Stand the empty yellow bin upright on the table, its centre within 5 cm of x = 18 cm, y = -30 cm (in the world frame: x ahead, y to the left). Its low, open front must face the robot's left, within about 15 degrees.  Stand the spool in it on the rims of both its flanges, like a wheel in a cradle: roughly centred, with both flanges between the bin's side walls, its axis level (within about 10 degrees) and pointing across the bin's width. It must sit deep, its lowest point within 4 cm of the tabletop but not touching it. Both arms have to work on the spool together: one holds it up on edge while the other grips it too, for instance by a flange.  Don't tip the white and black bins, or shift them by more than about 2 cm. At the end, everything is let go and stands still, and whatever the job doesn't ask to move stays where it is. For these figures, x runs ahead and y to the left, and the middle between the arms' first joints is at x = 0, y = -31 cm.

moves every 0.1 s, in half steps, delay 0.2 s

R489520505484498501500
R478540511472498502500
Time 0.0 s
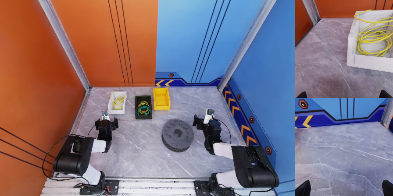C550 R589690371510532594599503489095 L430698372473537589596510525094

R452538535459494503488
R426528556456490504488
R408514570453490504483
R404510570451492501489
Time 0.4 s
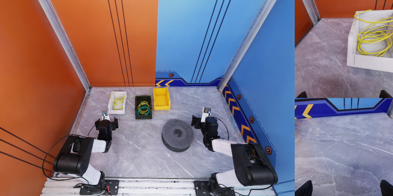C550 R582693376505545589600502494084 L430698372473537589596510525094

R405512564450494499483
R408512556449496497488
R411514548450498495482
R415512543454500493488
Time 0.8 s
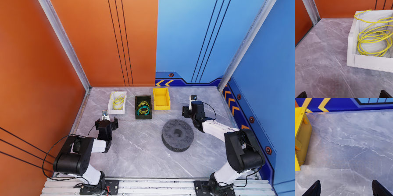C550 R564690392497560580600503501062 L430698372473537589596510525094

R420514535457500492489
R427514532460502492495
R435516531465504491500
R440516531470504491500
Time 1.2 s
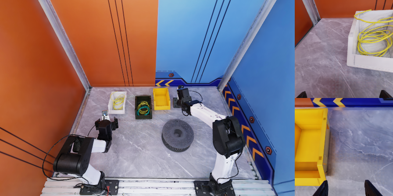C550 R547688403495573569600502505046 L430698372473537589596510525094

R452516528478504493500
R463514526485504494500
R484514509489504495500
R498510499492504494500
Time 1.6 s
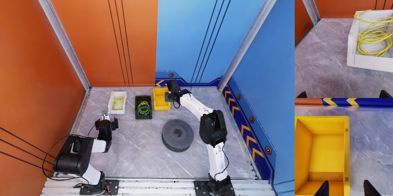C550 R536688411496578562600501506046 L430698372473537589596510525094

R506508492493504495500
R503502495495504497500
hold
hold
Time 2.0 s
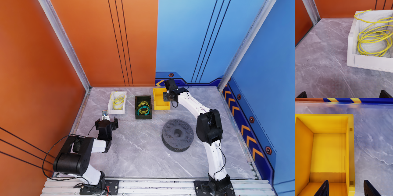C550 R536689411497580560600500506046 L430698372473537589596510525094

hold
R499506497
R498504499
R500502500
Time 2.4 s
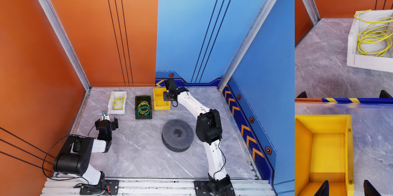C550 R536689411498581559600499504046 L430698372473537589596510525094

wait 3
R503500507506500502500
R504504512509500504500
R507526515508500503500
R513540513506502502500
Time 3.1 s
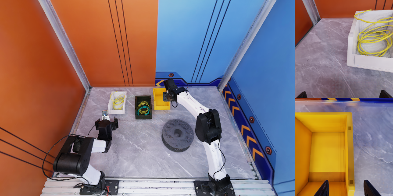C550 R536690412498580560600499504046 L430698372473537589596510525094

R510548514504500501500
R510558517502500501500
R511554515500500500500
R514550512498500499500
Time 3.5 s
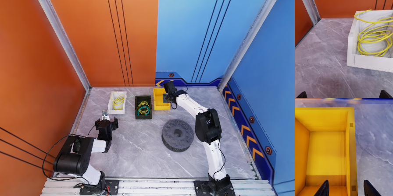C550 R536696412498580561600500504046 L430698372473537589596510525094

R513542509
R509538511
R511522505
R511508498
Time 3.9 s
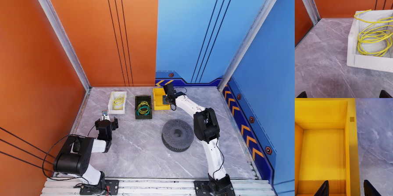C550 R536701414498580560600499503046 L430698372473537589596510525094

R512502496
R511500498
R511500498
R511500498
R511500498498500499460
R511500498498500499460
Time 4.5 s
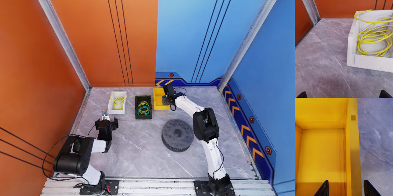C550 R536702414498580560600499503046 L430698372473537589596510525094

R511500498498500499474
R511502495498500496491
R511502495498500496491
R511502495498500496491
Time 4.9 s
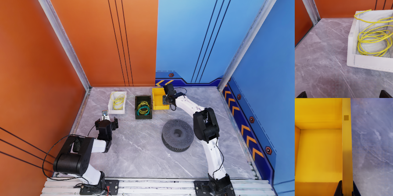C550 R536702414497580560600501503010 L430698372473537589596510525094

R511502495
R511502495
R509492494
R508482496
R506468495
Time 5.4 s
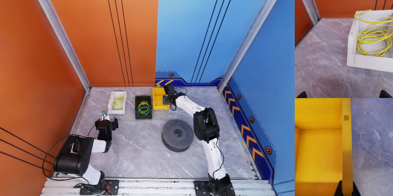C550 R536702414497580560600501503010 L430698372473537589596510525094

R503456495
R502458497
R498464499
R494468501
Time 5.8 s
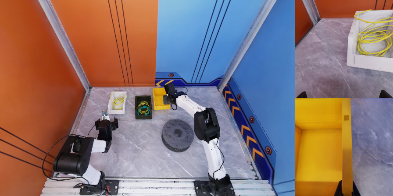C550 R538701414499581559600498504010 L430698372473537589596510525094

R493468503
R493468503
R492470502
R491470503504502505492
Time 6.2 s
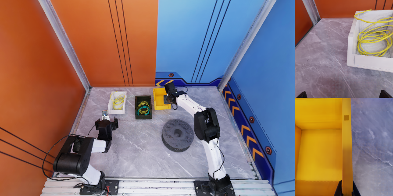C550 R538700413500581558600497504010 L430698372473537589596510525094

R491474506505500506492
R490476508508500506492
R488478511508500506492
R488478511508500506492
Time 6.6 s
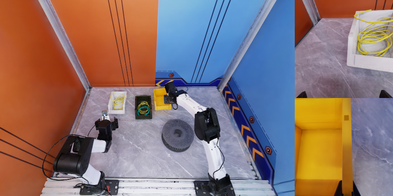C550 R539699412501583556600496504009 L430698372473537589596510525094

R488482511508500506492
R489484512508500506492
R490484510507500505492
R492488509507500505492
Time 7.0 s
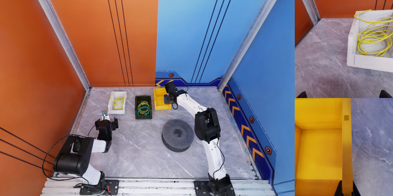C550 R539698413501582557600497503009 L430698372473537589596510525094

R494494505
R498498503
hold
R499506497
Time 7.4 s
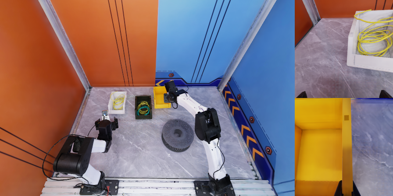C550 R538696414499580560600499503009 L430698372473537589596510525094

R499508497
R501508496
R501508496
R501508496
R501508496
R501508496
R502506497
R501504498
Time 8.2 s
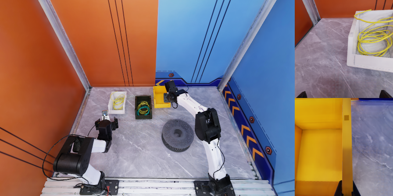C550 R538696414499580560600499503009 L430698372473537589596510525094

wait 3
R509490484495500497492
R516476470493500493492
R526442440491504492492
R532412418491508492492
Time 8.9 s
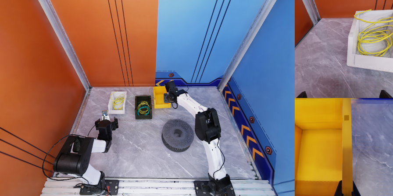C550 R538696413499581559600499503009 L430698372473537589596510525094

R523394395495514494492
R509392380498520496492
R485416366497522498492
R471442362495524497492
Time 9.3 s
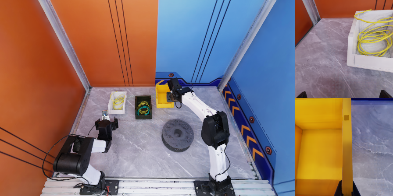C550 R541677400502580560600499499009 L430698372473537589596510525094

R457472361495524497492
R450488361497526498492
R443506364497526498492
R439514369501524498492
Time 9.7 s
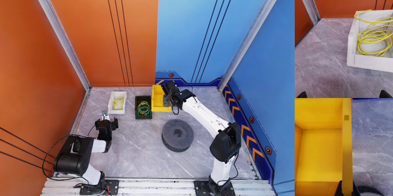C550 R530665378502579561600503494009 L430698372473537589596510525094

R438530375499524497492
R440546379499522497492
R444562391499522494492
R451578398498522492492
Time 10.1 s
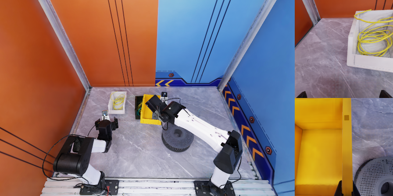C550 R513666356500579561599507490009 L430698372473537589596510525094

R464588417497524486492
R473602433496524481492
R486610449497524476492
R497604459500522476492
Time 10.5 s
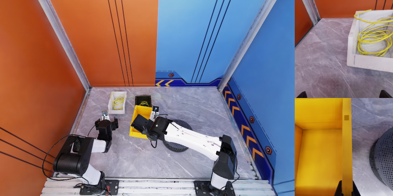C550 R502674339500581559598511485009 L430698372473537589596510525094

R503594471503520475492
R506588477504518476492
R509584487506514477492
R512580493506510477492
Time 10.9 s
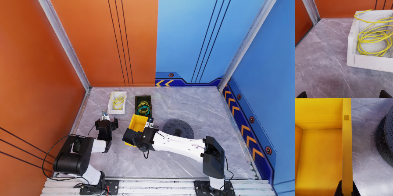C550 R497686332505582557597509478009 L430698372473537589596510525094

R519576501507506476492
R523572506507504476492
R528568505505502475492
R531562504505502475492
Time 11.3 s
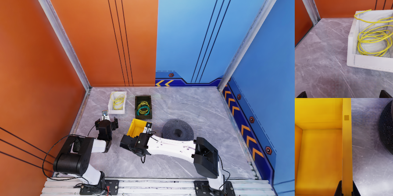C550 R495694330508582556596508475009 L430698372473537589596510525094

R528550505505502475492
R528540505505500475492
R527534506505500475492
R528532505505500475492
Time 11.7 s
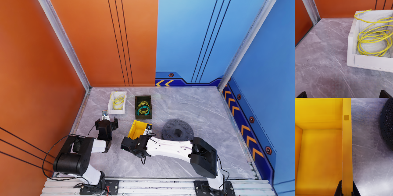C550 R496698330509583556596507474009 L430698372473537589596510525094

R528532505505500475492
R528532505505500475492
R528528502504500476537
R523518501502500482537
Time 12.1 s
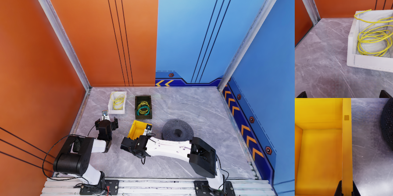C550 R496699330511581557596505474009 L430698372473537589596510525094

R517506500501500488527
R511504498500500493500
R507506497
R502506497
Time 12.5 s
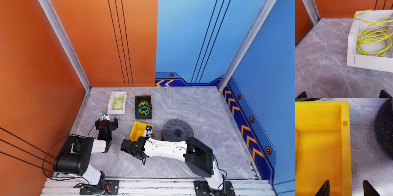C550 R499701331517579559597499474045 L430698372473537589596510525094

R501506496
R499504497
R499502497
hold
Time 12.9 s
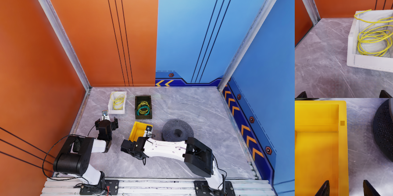C550 R499701331518579559597497474045 L430698372473537589596510525094

hold
R507488490497502498500 L510516490487502498500
R516476484496502492500 L519534479473504496500
R511450474492496490500 L536528472466508493488
R500422468491490492500 L552510470465512491488
R507410461481474492506 L562486470465516488483
R526408455470460487506 L568480464463518487489
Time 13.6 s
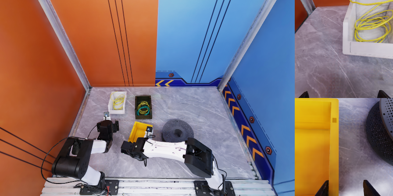C550 R501698328522579557596491475045 L434701368477549584597512520083

R573422465456460487517 L570482454457518485484
R607434479446462487514 L572488440453520487489
R635464508441478494521 L573488429447520488483
R643482532440490500514 L571486420445520489489
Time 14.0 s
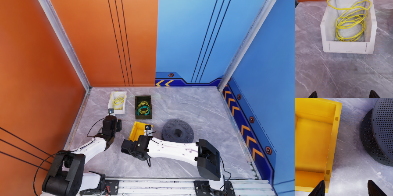C550 R508687323518586548598482494064 L446694365489561579599507509062

R635498547442500511521 L574482410440522493488
R625504551446502522514 L576482399436524495493
R618508551454504532511 L577484395434526501500
R611508554461504539500 L576486392432526504500
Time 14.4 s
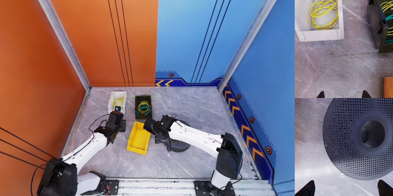C550 R534687333522595521598479493090 L459688357501577564600503494045

R592510546472506541500 L569496414438524509500
R575510539482506541500 L561502435446520512500
R541506521490502532500 L532508454462512510500
R518498512497498525500 L508510464474504506500
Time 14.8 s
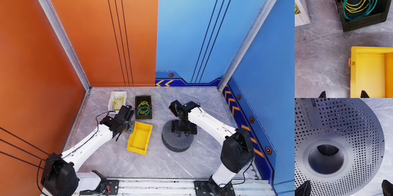C550 R556691342511599499598489482094 L474683348509590543598501478045

R493490507502494518500 L491508470482500505500
R487488505504494515500 L490504479489498502500
R487488505505496513500 L493500485492498502500
R488486507505498513500 L495500487494498501500
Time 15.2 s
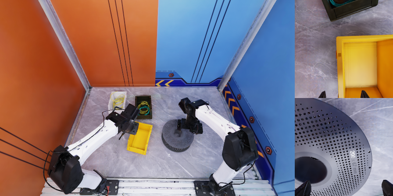C550 R560693342506600496598493482094 L476684345508593535597501475045

R488486507505498513500 L495498489
R489486505507498512500 L499498494
R491486506506500509500 L499496497
R495488504504500508500 L502496501
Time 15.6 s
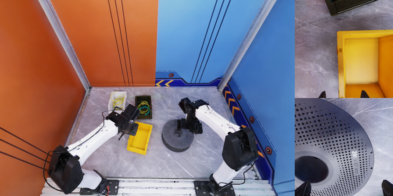C550 R559692343504600496598496483094 L475685343506594532597502476045

R498494503 L502496501
hold
hold
hold
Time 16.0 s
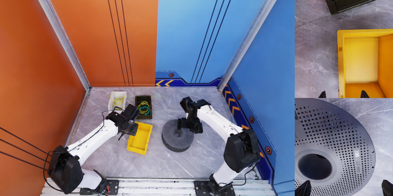C550 R559691343501600498599499483094 L475685343507594532597501476045

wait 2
R503500499501498498500
R507500500
R512506503506498499500 L504504512504500498500
R514512505 L507510522508500496500
R513530506506502502500 L508534527508500496500
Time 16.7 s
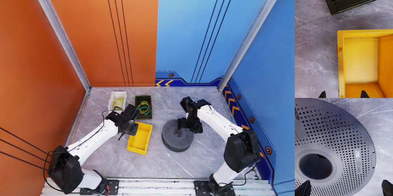C550 R559691343500600499599500484094 L476685343507594532597501476045

R508544510 L507558529507498497500
R504558505 L498584521500498500500
R501562506503500499500 L494598515496498502500
R503560499498500499500 L492590509495498504500
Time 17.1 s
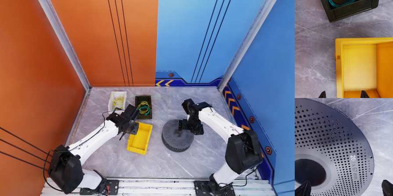C550 R561696343500600500599500483094 L477689346509593536597500477045

R503554495495500497500 L492578502492500504500
R502550497 L493562503
R502550497495500497500 L495554504
R501530498 L493534500
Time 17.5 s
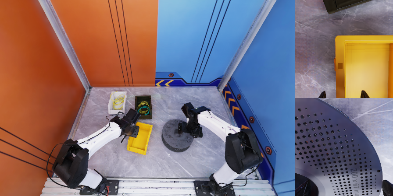C550 R561703342500600500599500483094 L476699347507594534598500478045

R503508499 L493516495
L492512494
L492512494
L492512494
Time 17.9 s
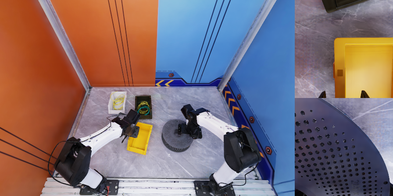C550 R561705342500600500599500483094 L476701347507594534598500478045

L492512494
R502504501497500498460 L492512494498502503460
R502506501497500498460 L492512494498502503460
R501506498497500498460 L495512494498500503475
R502506497497500498460 L493512493497500505490
R502506497498500499460 L493512493497500505490
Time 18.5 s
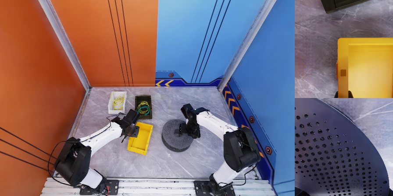C550 R561705342500600499599500483077 L476700347508594534597500477010

R502506497 L493512493498500503490
R502506497 L493512493
R502506497 L493512493
R502494497 L495500494497500505490
R502484497 L495488494497500505490
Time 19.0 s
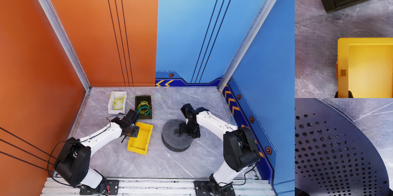C550 R561705342500600499599500483077 L476700347509594534597499478010

R502470497 L495474494497500505490
R502456497 L495462494497500505490
R502458497 L495464497
R496466502 L498468499
R494474505505500503490 L502470504
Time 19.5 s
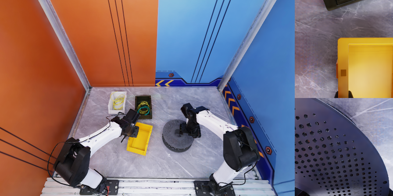C550 R562703341503600496599497483077 L475699346507595531597501477010

R492474509507500505490 L504472505
R489474512508500506490 L503472507
R488476514507500507490 L504474508
R488478511507500507490 L506474509
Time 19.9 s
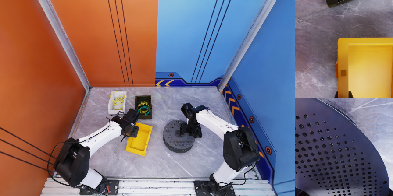C550 R563702340504600495599495484077 L475699345506595530597501477010

R491484506505500506490 L508478510508500496490
R494488501504500505490 L509482511508500496490
R494490501 L508488510505500496490
R494490501 L506494509
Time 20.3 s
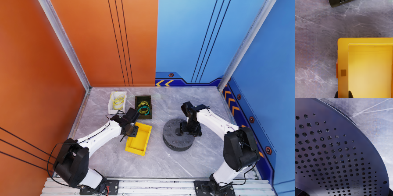C550 R562701342503600497599497483077 L474697345505595530597502478010

R497496501 L504498508
L504502505
L503502502
L503502502
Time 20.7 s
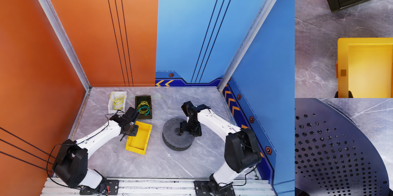C550 R561699342501600498599499483077 L475696346506595532597502478010

L503502502
L503504502
L502504501
L502504501
L501504498
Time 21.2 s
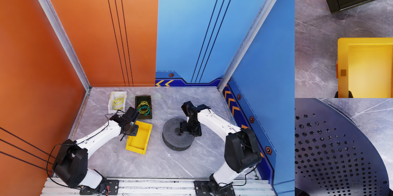C550 R561699342501600498599499483077 L475695347506594533597501478010

L501504498
hold
hold
hold
hold
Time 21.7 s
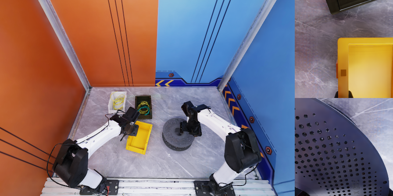C550 R561699342501600498599499483077 L475696347506594532597501478010

hold
R502490518517506500490
R505480539534510499490
R508454559560516500490
R514434572580520499490
R517418582595524499490
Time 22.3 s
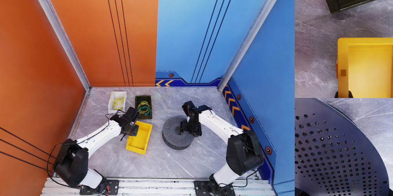C550 R562697344500600510598502481077 L475696347506595532597501478010

R520406591603528498490
R521402594608530499490 L511496491498518499490
R524396596610532498490 L523492484497536501490
R527394591609536500490 L547480477497560501490
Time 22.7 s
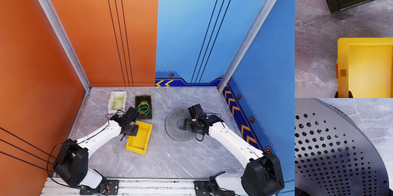C550 R566686350503587549596510476077 L475696347506595532597502477010

R526386586608538501490 L566470470497578501490
R527382574606540505490 L586468462498592499490
R528378562606542507490 L593476457496598499490
R531374548603542512490 L594490451494600501490
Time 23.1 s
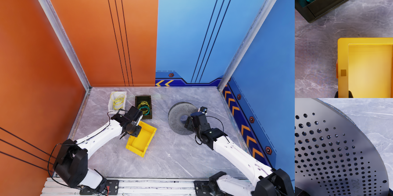C550 R570681357514562577594516471077 L484691344516594530585502448010

R533370537601542516490 L595496446494602501490
R535366524596542519490 L593502445497602501490
R537366513592542524490 L591506446498600499490
R533388505581538524490 L580512453499590497490
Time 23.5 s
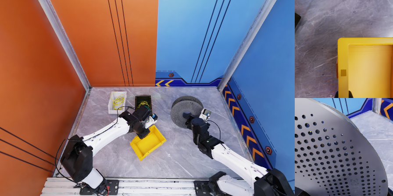C550 R574674361526533591590525465076 L500690339527594519550502414010

R530414499566532524490 L571518459498578496490
R521438497550524519490 L552526470498558496490
R515452496539518517490 L538532480497540498490
R507454497532512517490 L520536485497524498490
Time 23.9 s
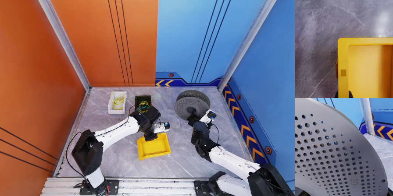C550 R578667362536512592585536462076 L511692334532594508513503401010

R504462498527510514490 L512536486495514497490
R504464498523508513490 L506536485495510497490
R504468498523508513490 L496542478491506499490
R501470498521506512490 L494536477490506500490
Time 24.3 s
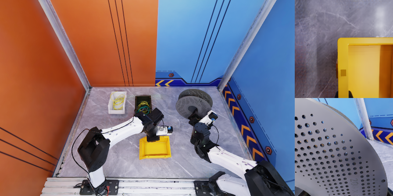C550 R578665361539508592583540462076 L514697334533594506505505400010

R501472498520506514490 L496526478490504500490
R501474498518504512490 L496518481492504502490
R503474499517504511490 L496518481492504502490
R503478499515502510490 L495518479492504502490
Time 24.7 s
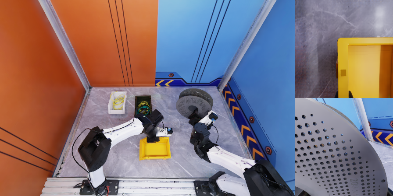C550 R578664361540506591582541461076 L514699333533594505505504400010

R500482500512500508490 L494518481492504502490
R497488501508498506490 L494518481492504502535
R497494501 L493514485493502503535
L492512490495502504526
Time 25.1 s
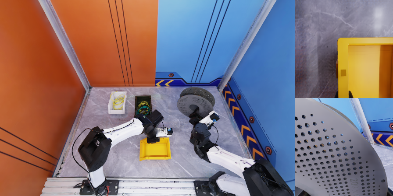C550 R579661361542502591580547462076 L514700332534594503504502400018

L496504495
R496502502
hold
hold
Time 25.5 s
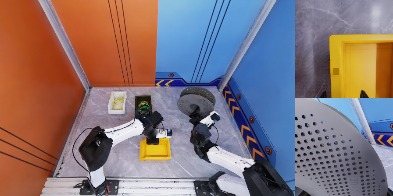C550 R579661361542501591580548463076 L513701331533594501503500400044

hold
hold
hold
hold
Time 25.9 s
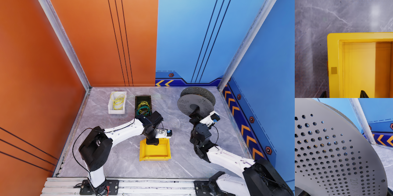C550 R579661361542501591580548463076 L513701331533595501503500400044

hold
hold
hold
hold
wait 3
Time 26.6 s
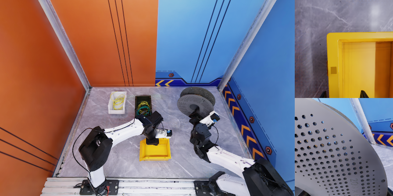C550 R579661361541501591580547463076 L513701331532595501503500400044

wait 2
L492488494498500503500
L482476488494500505500
L477444484492500504500
L477412484493500500500
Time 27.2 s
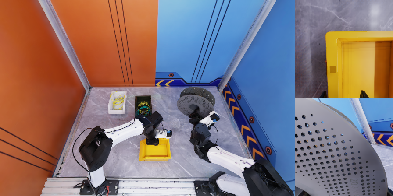C550 R579661361541502591580547463076 L512701330531595499503498400044

L474372485494496491508
L464348485494490484508
L449334482494484477519
L438334474494480474515
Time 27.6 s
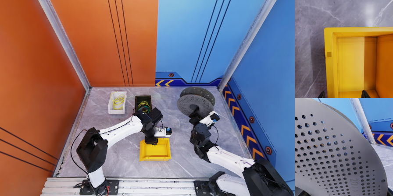C550 R579661361541502591580547463076 L509687329532595497504495400051

L430338467493478471522
L430340464494476469515
L431340463498474467521
L434342462500474464514
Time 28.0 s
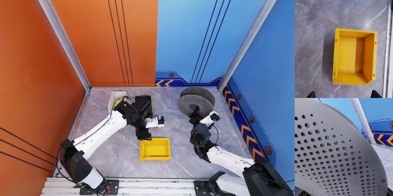C550 R579661361541502591580547463076 L500662328546589502514495401079

L436350463507476466508
L439358465511476466500
L452388472512480472500
L463414480510484478500
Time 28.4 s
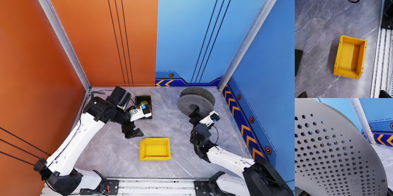C550 R579661361541502591580547463076 L489638325560579514527497404093

L480452486505492486500
L493474495503496492500
L499486497502498494500
L501488498502498494500
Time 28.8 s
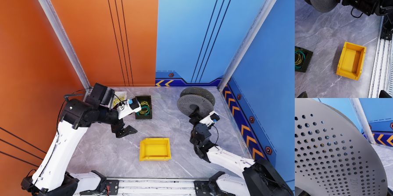C550 R579661361541502591580547463076 L485628322565573521532499405093

L500486500502498494500
L500488500503498495500
L500488500503498495500
L500488500
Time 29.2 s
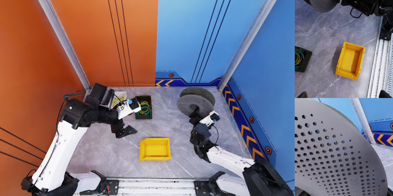C550 R579661361541502591580547463076 L485628322565573521532498405093

L500490500
L501492503
L502494504
L502496504
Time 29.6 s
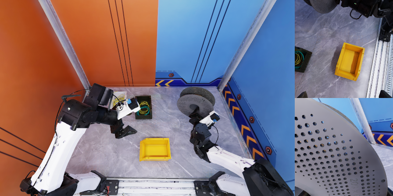C550 R579661361541501591580547463076 L485627321566572522533498406093

L501498503
hold
hold
hold
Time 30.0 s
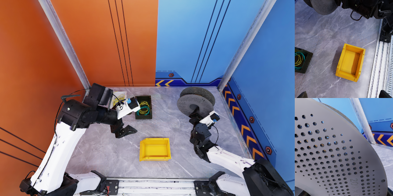C550 R579661361541501591580547463076 L485627322566571522533499406093

hold
R483500493500496500490
R464500485500490500490
R424500470502476501490
R397502456502464501490
R375502441502454501490
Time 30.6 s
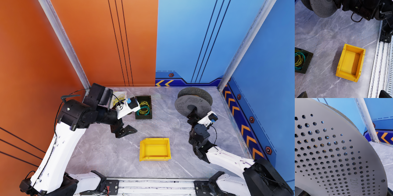C550 R572661360534501594583547469076 L485627322566571523533499406093

R370506431500450500490
R372512425497450498490
R374516421496450495490
R385518424496454495490
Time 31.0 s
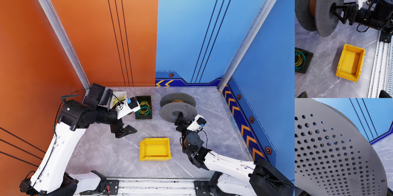C550 R546659350504499600587550497076 L485627322566571523533499406093

R395516426496456495490
R417514441496466495490
R432510454498474496490
R458506473497484498490
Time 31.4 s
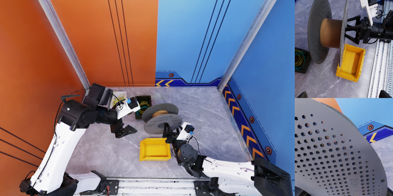C550 R527660337477501597585548520076 L485627322566571523533499406093

R477504484498490499490
R492502494
R498504499
R498502499
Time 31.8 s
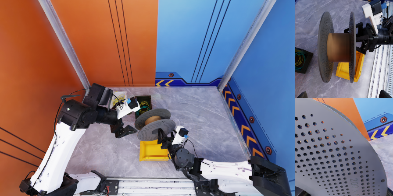C550 R521660334471501596584547525076 L485627322566571523533499406093

R500502500
R500502500 L503502507500502500500
L505504511501504498500
L510512521
L515520532
L525530539501500498500
L532536541
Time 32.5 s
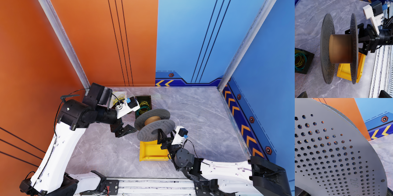C550 R521660333470502595584547526076 L485627323567571523533500406093

L544542535
L553544532
L555552526
L550556522502496501500
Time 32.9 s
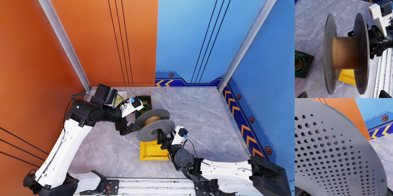C550 R521661333470502595584547526076 L490633327568570521531498405093

L536548518501496503500
L527534514501498503500
L515516513
L509510511
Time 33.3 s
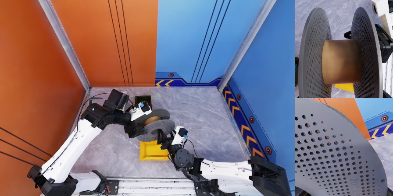C550 R521661333470502595584547526076 L496642328568571519530496405093

L505512511502496504500
L504512508501496506500
L503514507501496506500
L503512507
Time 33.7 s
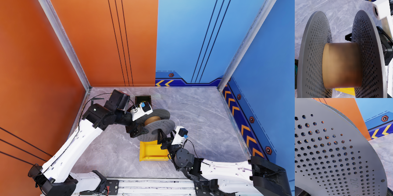C550 R521660333470502595584547526076 L497642328568570519530497405093

L500512507499496504460
L501508506501498503460
L501506503499500502460
L499506504499500502460
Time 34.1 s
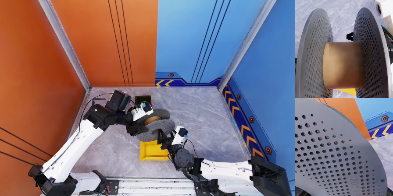C550 R521660333470502595584547526076 L498642329567571520531498405071

L499506504499500502460
L501506503499500502460
L501506503
L501504503
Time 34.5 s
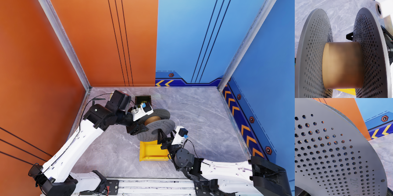C550 R521661333470502595584548526076 L498642329567571520531498405067

L501504503
L501504503
hold
hold
hold
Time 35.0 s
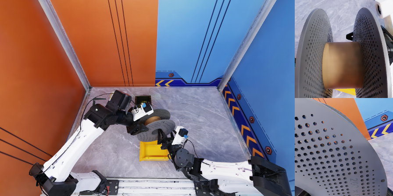C550 R521661333470502595584548525076 L498643329567572520531497405067

R498498499502500501519
R498498499500500500519
R500498500500500500518
R500508500 L500488493
R500508500 L498484492505502496490
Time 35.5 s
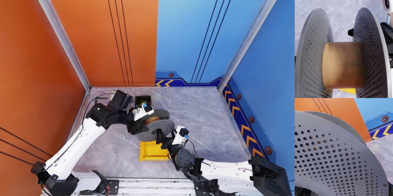C550 R521660333470501595583549526094 L498645330565573519532497405067

R500508500 L498484492
R500506500 L498484492
R512510489499506494500 L498486492
R525514478498512492500 L500488493
R539516454497514498500 L501492496
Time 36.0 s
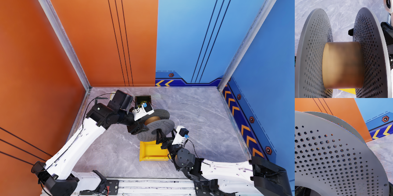C550 R521659333469500595583550527094 L498644330565573520532498405067

R550518437496516502500 L503496499
R563514436493518522500 L502500504
R571510446490520536500 L504498505
R585508471485528550500 L504500498501506498490
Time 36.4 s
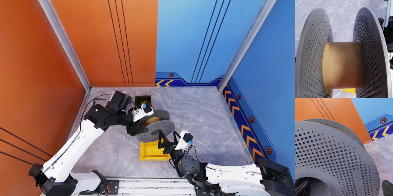C550 R525655323471497596578557525094 L497644328566573520531498405067

R594506489484534559500 L504502491503512499490
R596508512486540556500 L503514475503526502490
R592520524489540544500 L501526457502538504490
R582536546492536509500 L497536444499544504490
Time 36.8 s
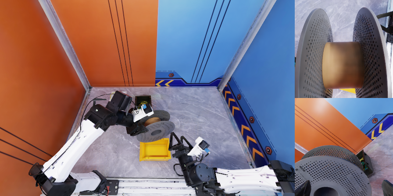C550 R538648320485495599554583512094 L497644328565573519528500404067

R578544563494534481500 L496538439496546502490
R562562572486518442500 L497524447496536499490
R544574571477500417500 L499510458495526497490
R520588555466478401500 L503496471495516494490
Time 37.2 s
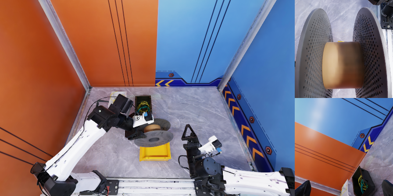C550 R555646328509496600545589500094 L496652322563577507510501401067

R506596541455462399500 L505490475496510492490
R503586521455458413500 L504490476493508493490
R506576509458462427500 L503490478493506493490
R504558501468472447500 L505490479493506493490
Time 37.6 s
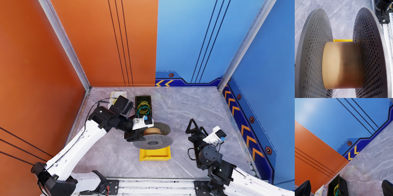C550 R563652336504504600574567494094 L495653321563577506506502400067

R506544499476482464500 L505492479493506493490
R498538499481488475500 L504492481493506493490
R497534501486492481500 L502494487493504495490
R494530501489494485500 L501498491
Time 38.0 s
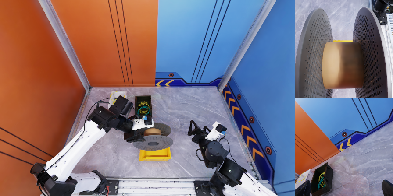C550 R565655337496513599584554496094 L496652319565576503504501400067

R499528502489496488500
R499526502491498489500
R501524503492500490500
R499518502494500491500 L499500504
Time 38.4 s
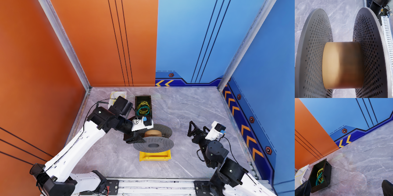C550 R564656336494515599586551497094 L496651318566575501503498400067

R499516502495500494500 L499500504
R499514502496500495500 L499500504
R500508500 L499500504
R502506501 L501500506
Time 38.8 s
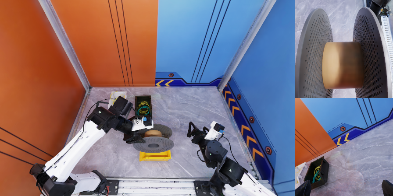C550 R564658337494518598587548496094 L496651318566575501503498400067

R502504501
R500504500
R500504500
R500504500
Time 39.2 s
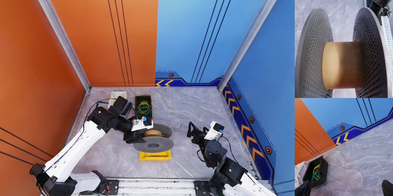C550 R564658337495518598588548496094 L496651318566575501503498400067

R500504500
R500504500
hold
hold
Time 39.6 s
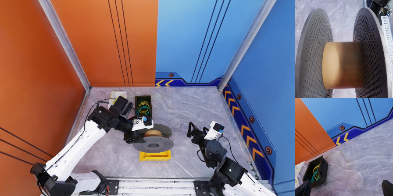C550 R564658337495518598588548496094 L496652318565576500503498400067

hold
hold
hold
hold
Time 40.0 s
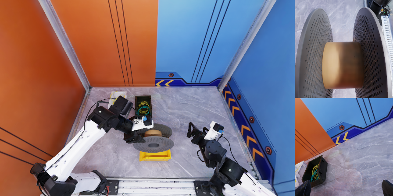C550 R564659337495518598588548496094 L496651318566575501503498400067

L503504507504500498490
L505508513508500496490
L506528516509500497490
L506550516508500496490
L502572508
L498574503
L498566499507500497490
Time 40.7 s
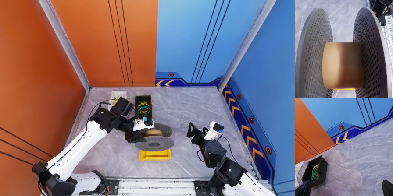C550 R564659337495518598588548496094 L497658320566575501504499400067

L499556497507500497490
L499546497504500498490
L499540497
L498528496
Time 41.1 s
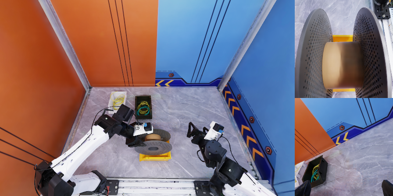C550 R564658337495518598588548496094 L496669320566576501504498400067

L496520495503500499490
L496510495
L496508492
L496508492
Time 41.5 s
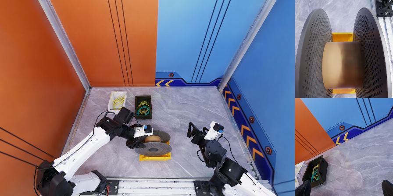C550 R564658337495518598588548496094 L496672320566575501504498400067

L496510492
L496508492
L496508492
L496508492
L496508495
L498508496
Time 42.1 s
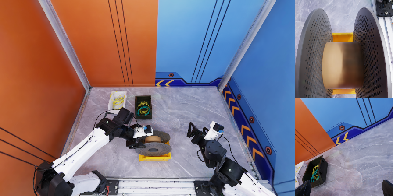C550 R564658337495518598588548496094 L496672319566575502504500400067

L498506499
L498506499
L497506498
L497506498
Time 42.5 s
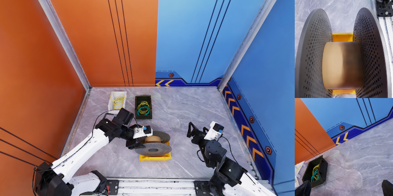C550 R564658337495518598588548496094 L496672319567575502503500400067

L496506499
L497506501
L498506499
L498506499
L498506499
L497504501
L497504501498500503527
L497504501499500502527
L498504499499500502524
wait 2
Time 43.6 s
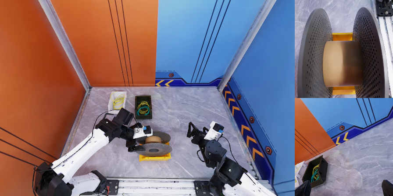C550 R564658337495518598588548496094 L496672319566575502504500400093

hold
L485498490495504504500
L473492479491506506500
L456470475492508504500
L446442476494508501500
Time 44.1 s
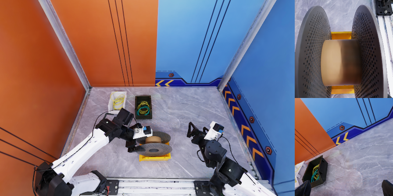C550 R564658337495518598588548496094 L494673318564576500503497400093

L442414482498508496500
L441398484500508493500
L450398492504504491500
L460406499507502490500
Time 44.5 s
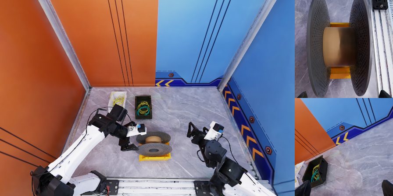C550 R564658337495518598588548496094 L485664319562578500504497400093

L480442494501504491500
L493468488497506493500
L503488485495506494500
L505488489497504493500
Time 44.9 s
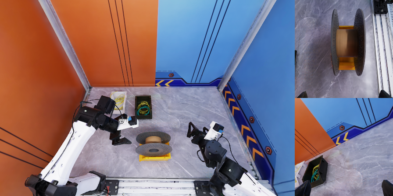C550 R564658337495518598588548496094 L479654320564577504505501400093

L506484492498504492500
L505484493500504493500
L505486496500502493500
L504490498
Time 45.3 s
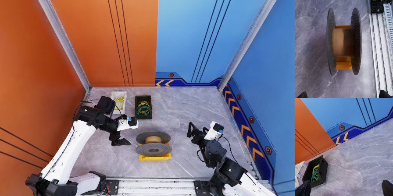C550 R564658337495518598588548496094 L479654319564577502504499400093

L503494499
hold
hold
hold
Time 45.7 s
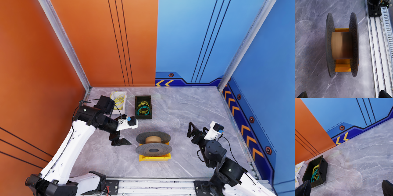C550 R564658337495518598588548496094 L480652319566575501503499400093

hold
hold
hold
hold
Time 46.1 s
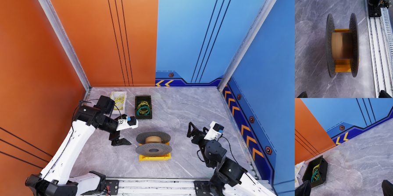C550 R564658337495518598588548496094 L480652319566575501503499400093

hold
hold
hold
hold
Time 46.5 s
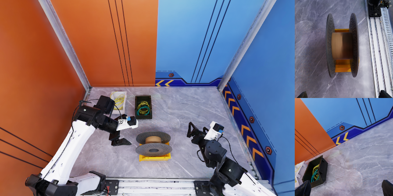C550 R564658337495518598588548496094 L480652319566575501503499400093

hold
hold
hold
hold
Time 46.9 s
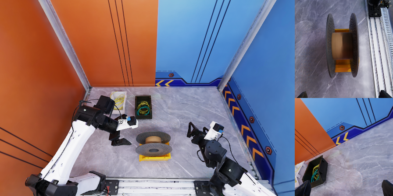C550 R564658337495518598588548496094 L480652319566575501503499400093

done
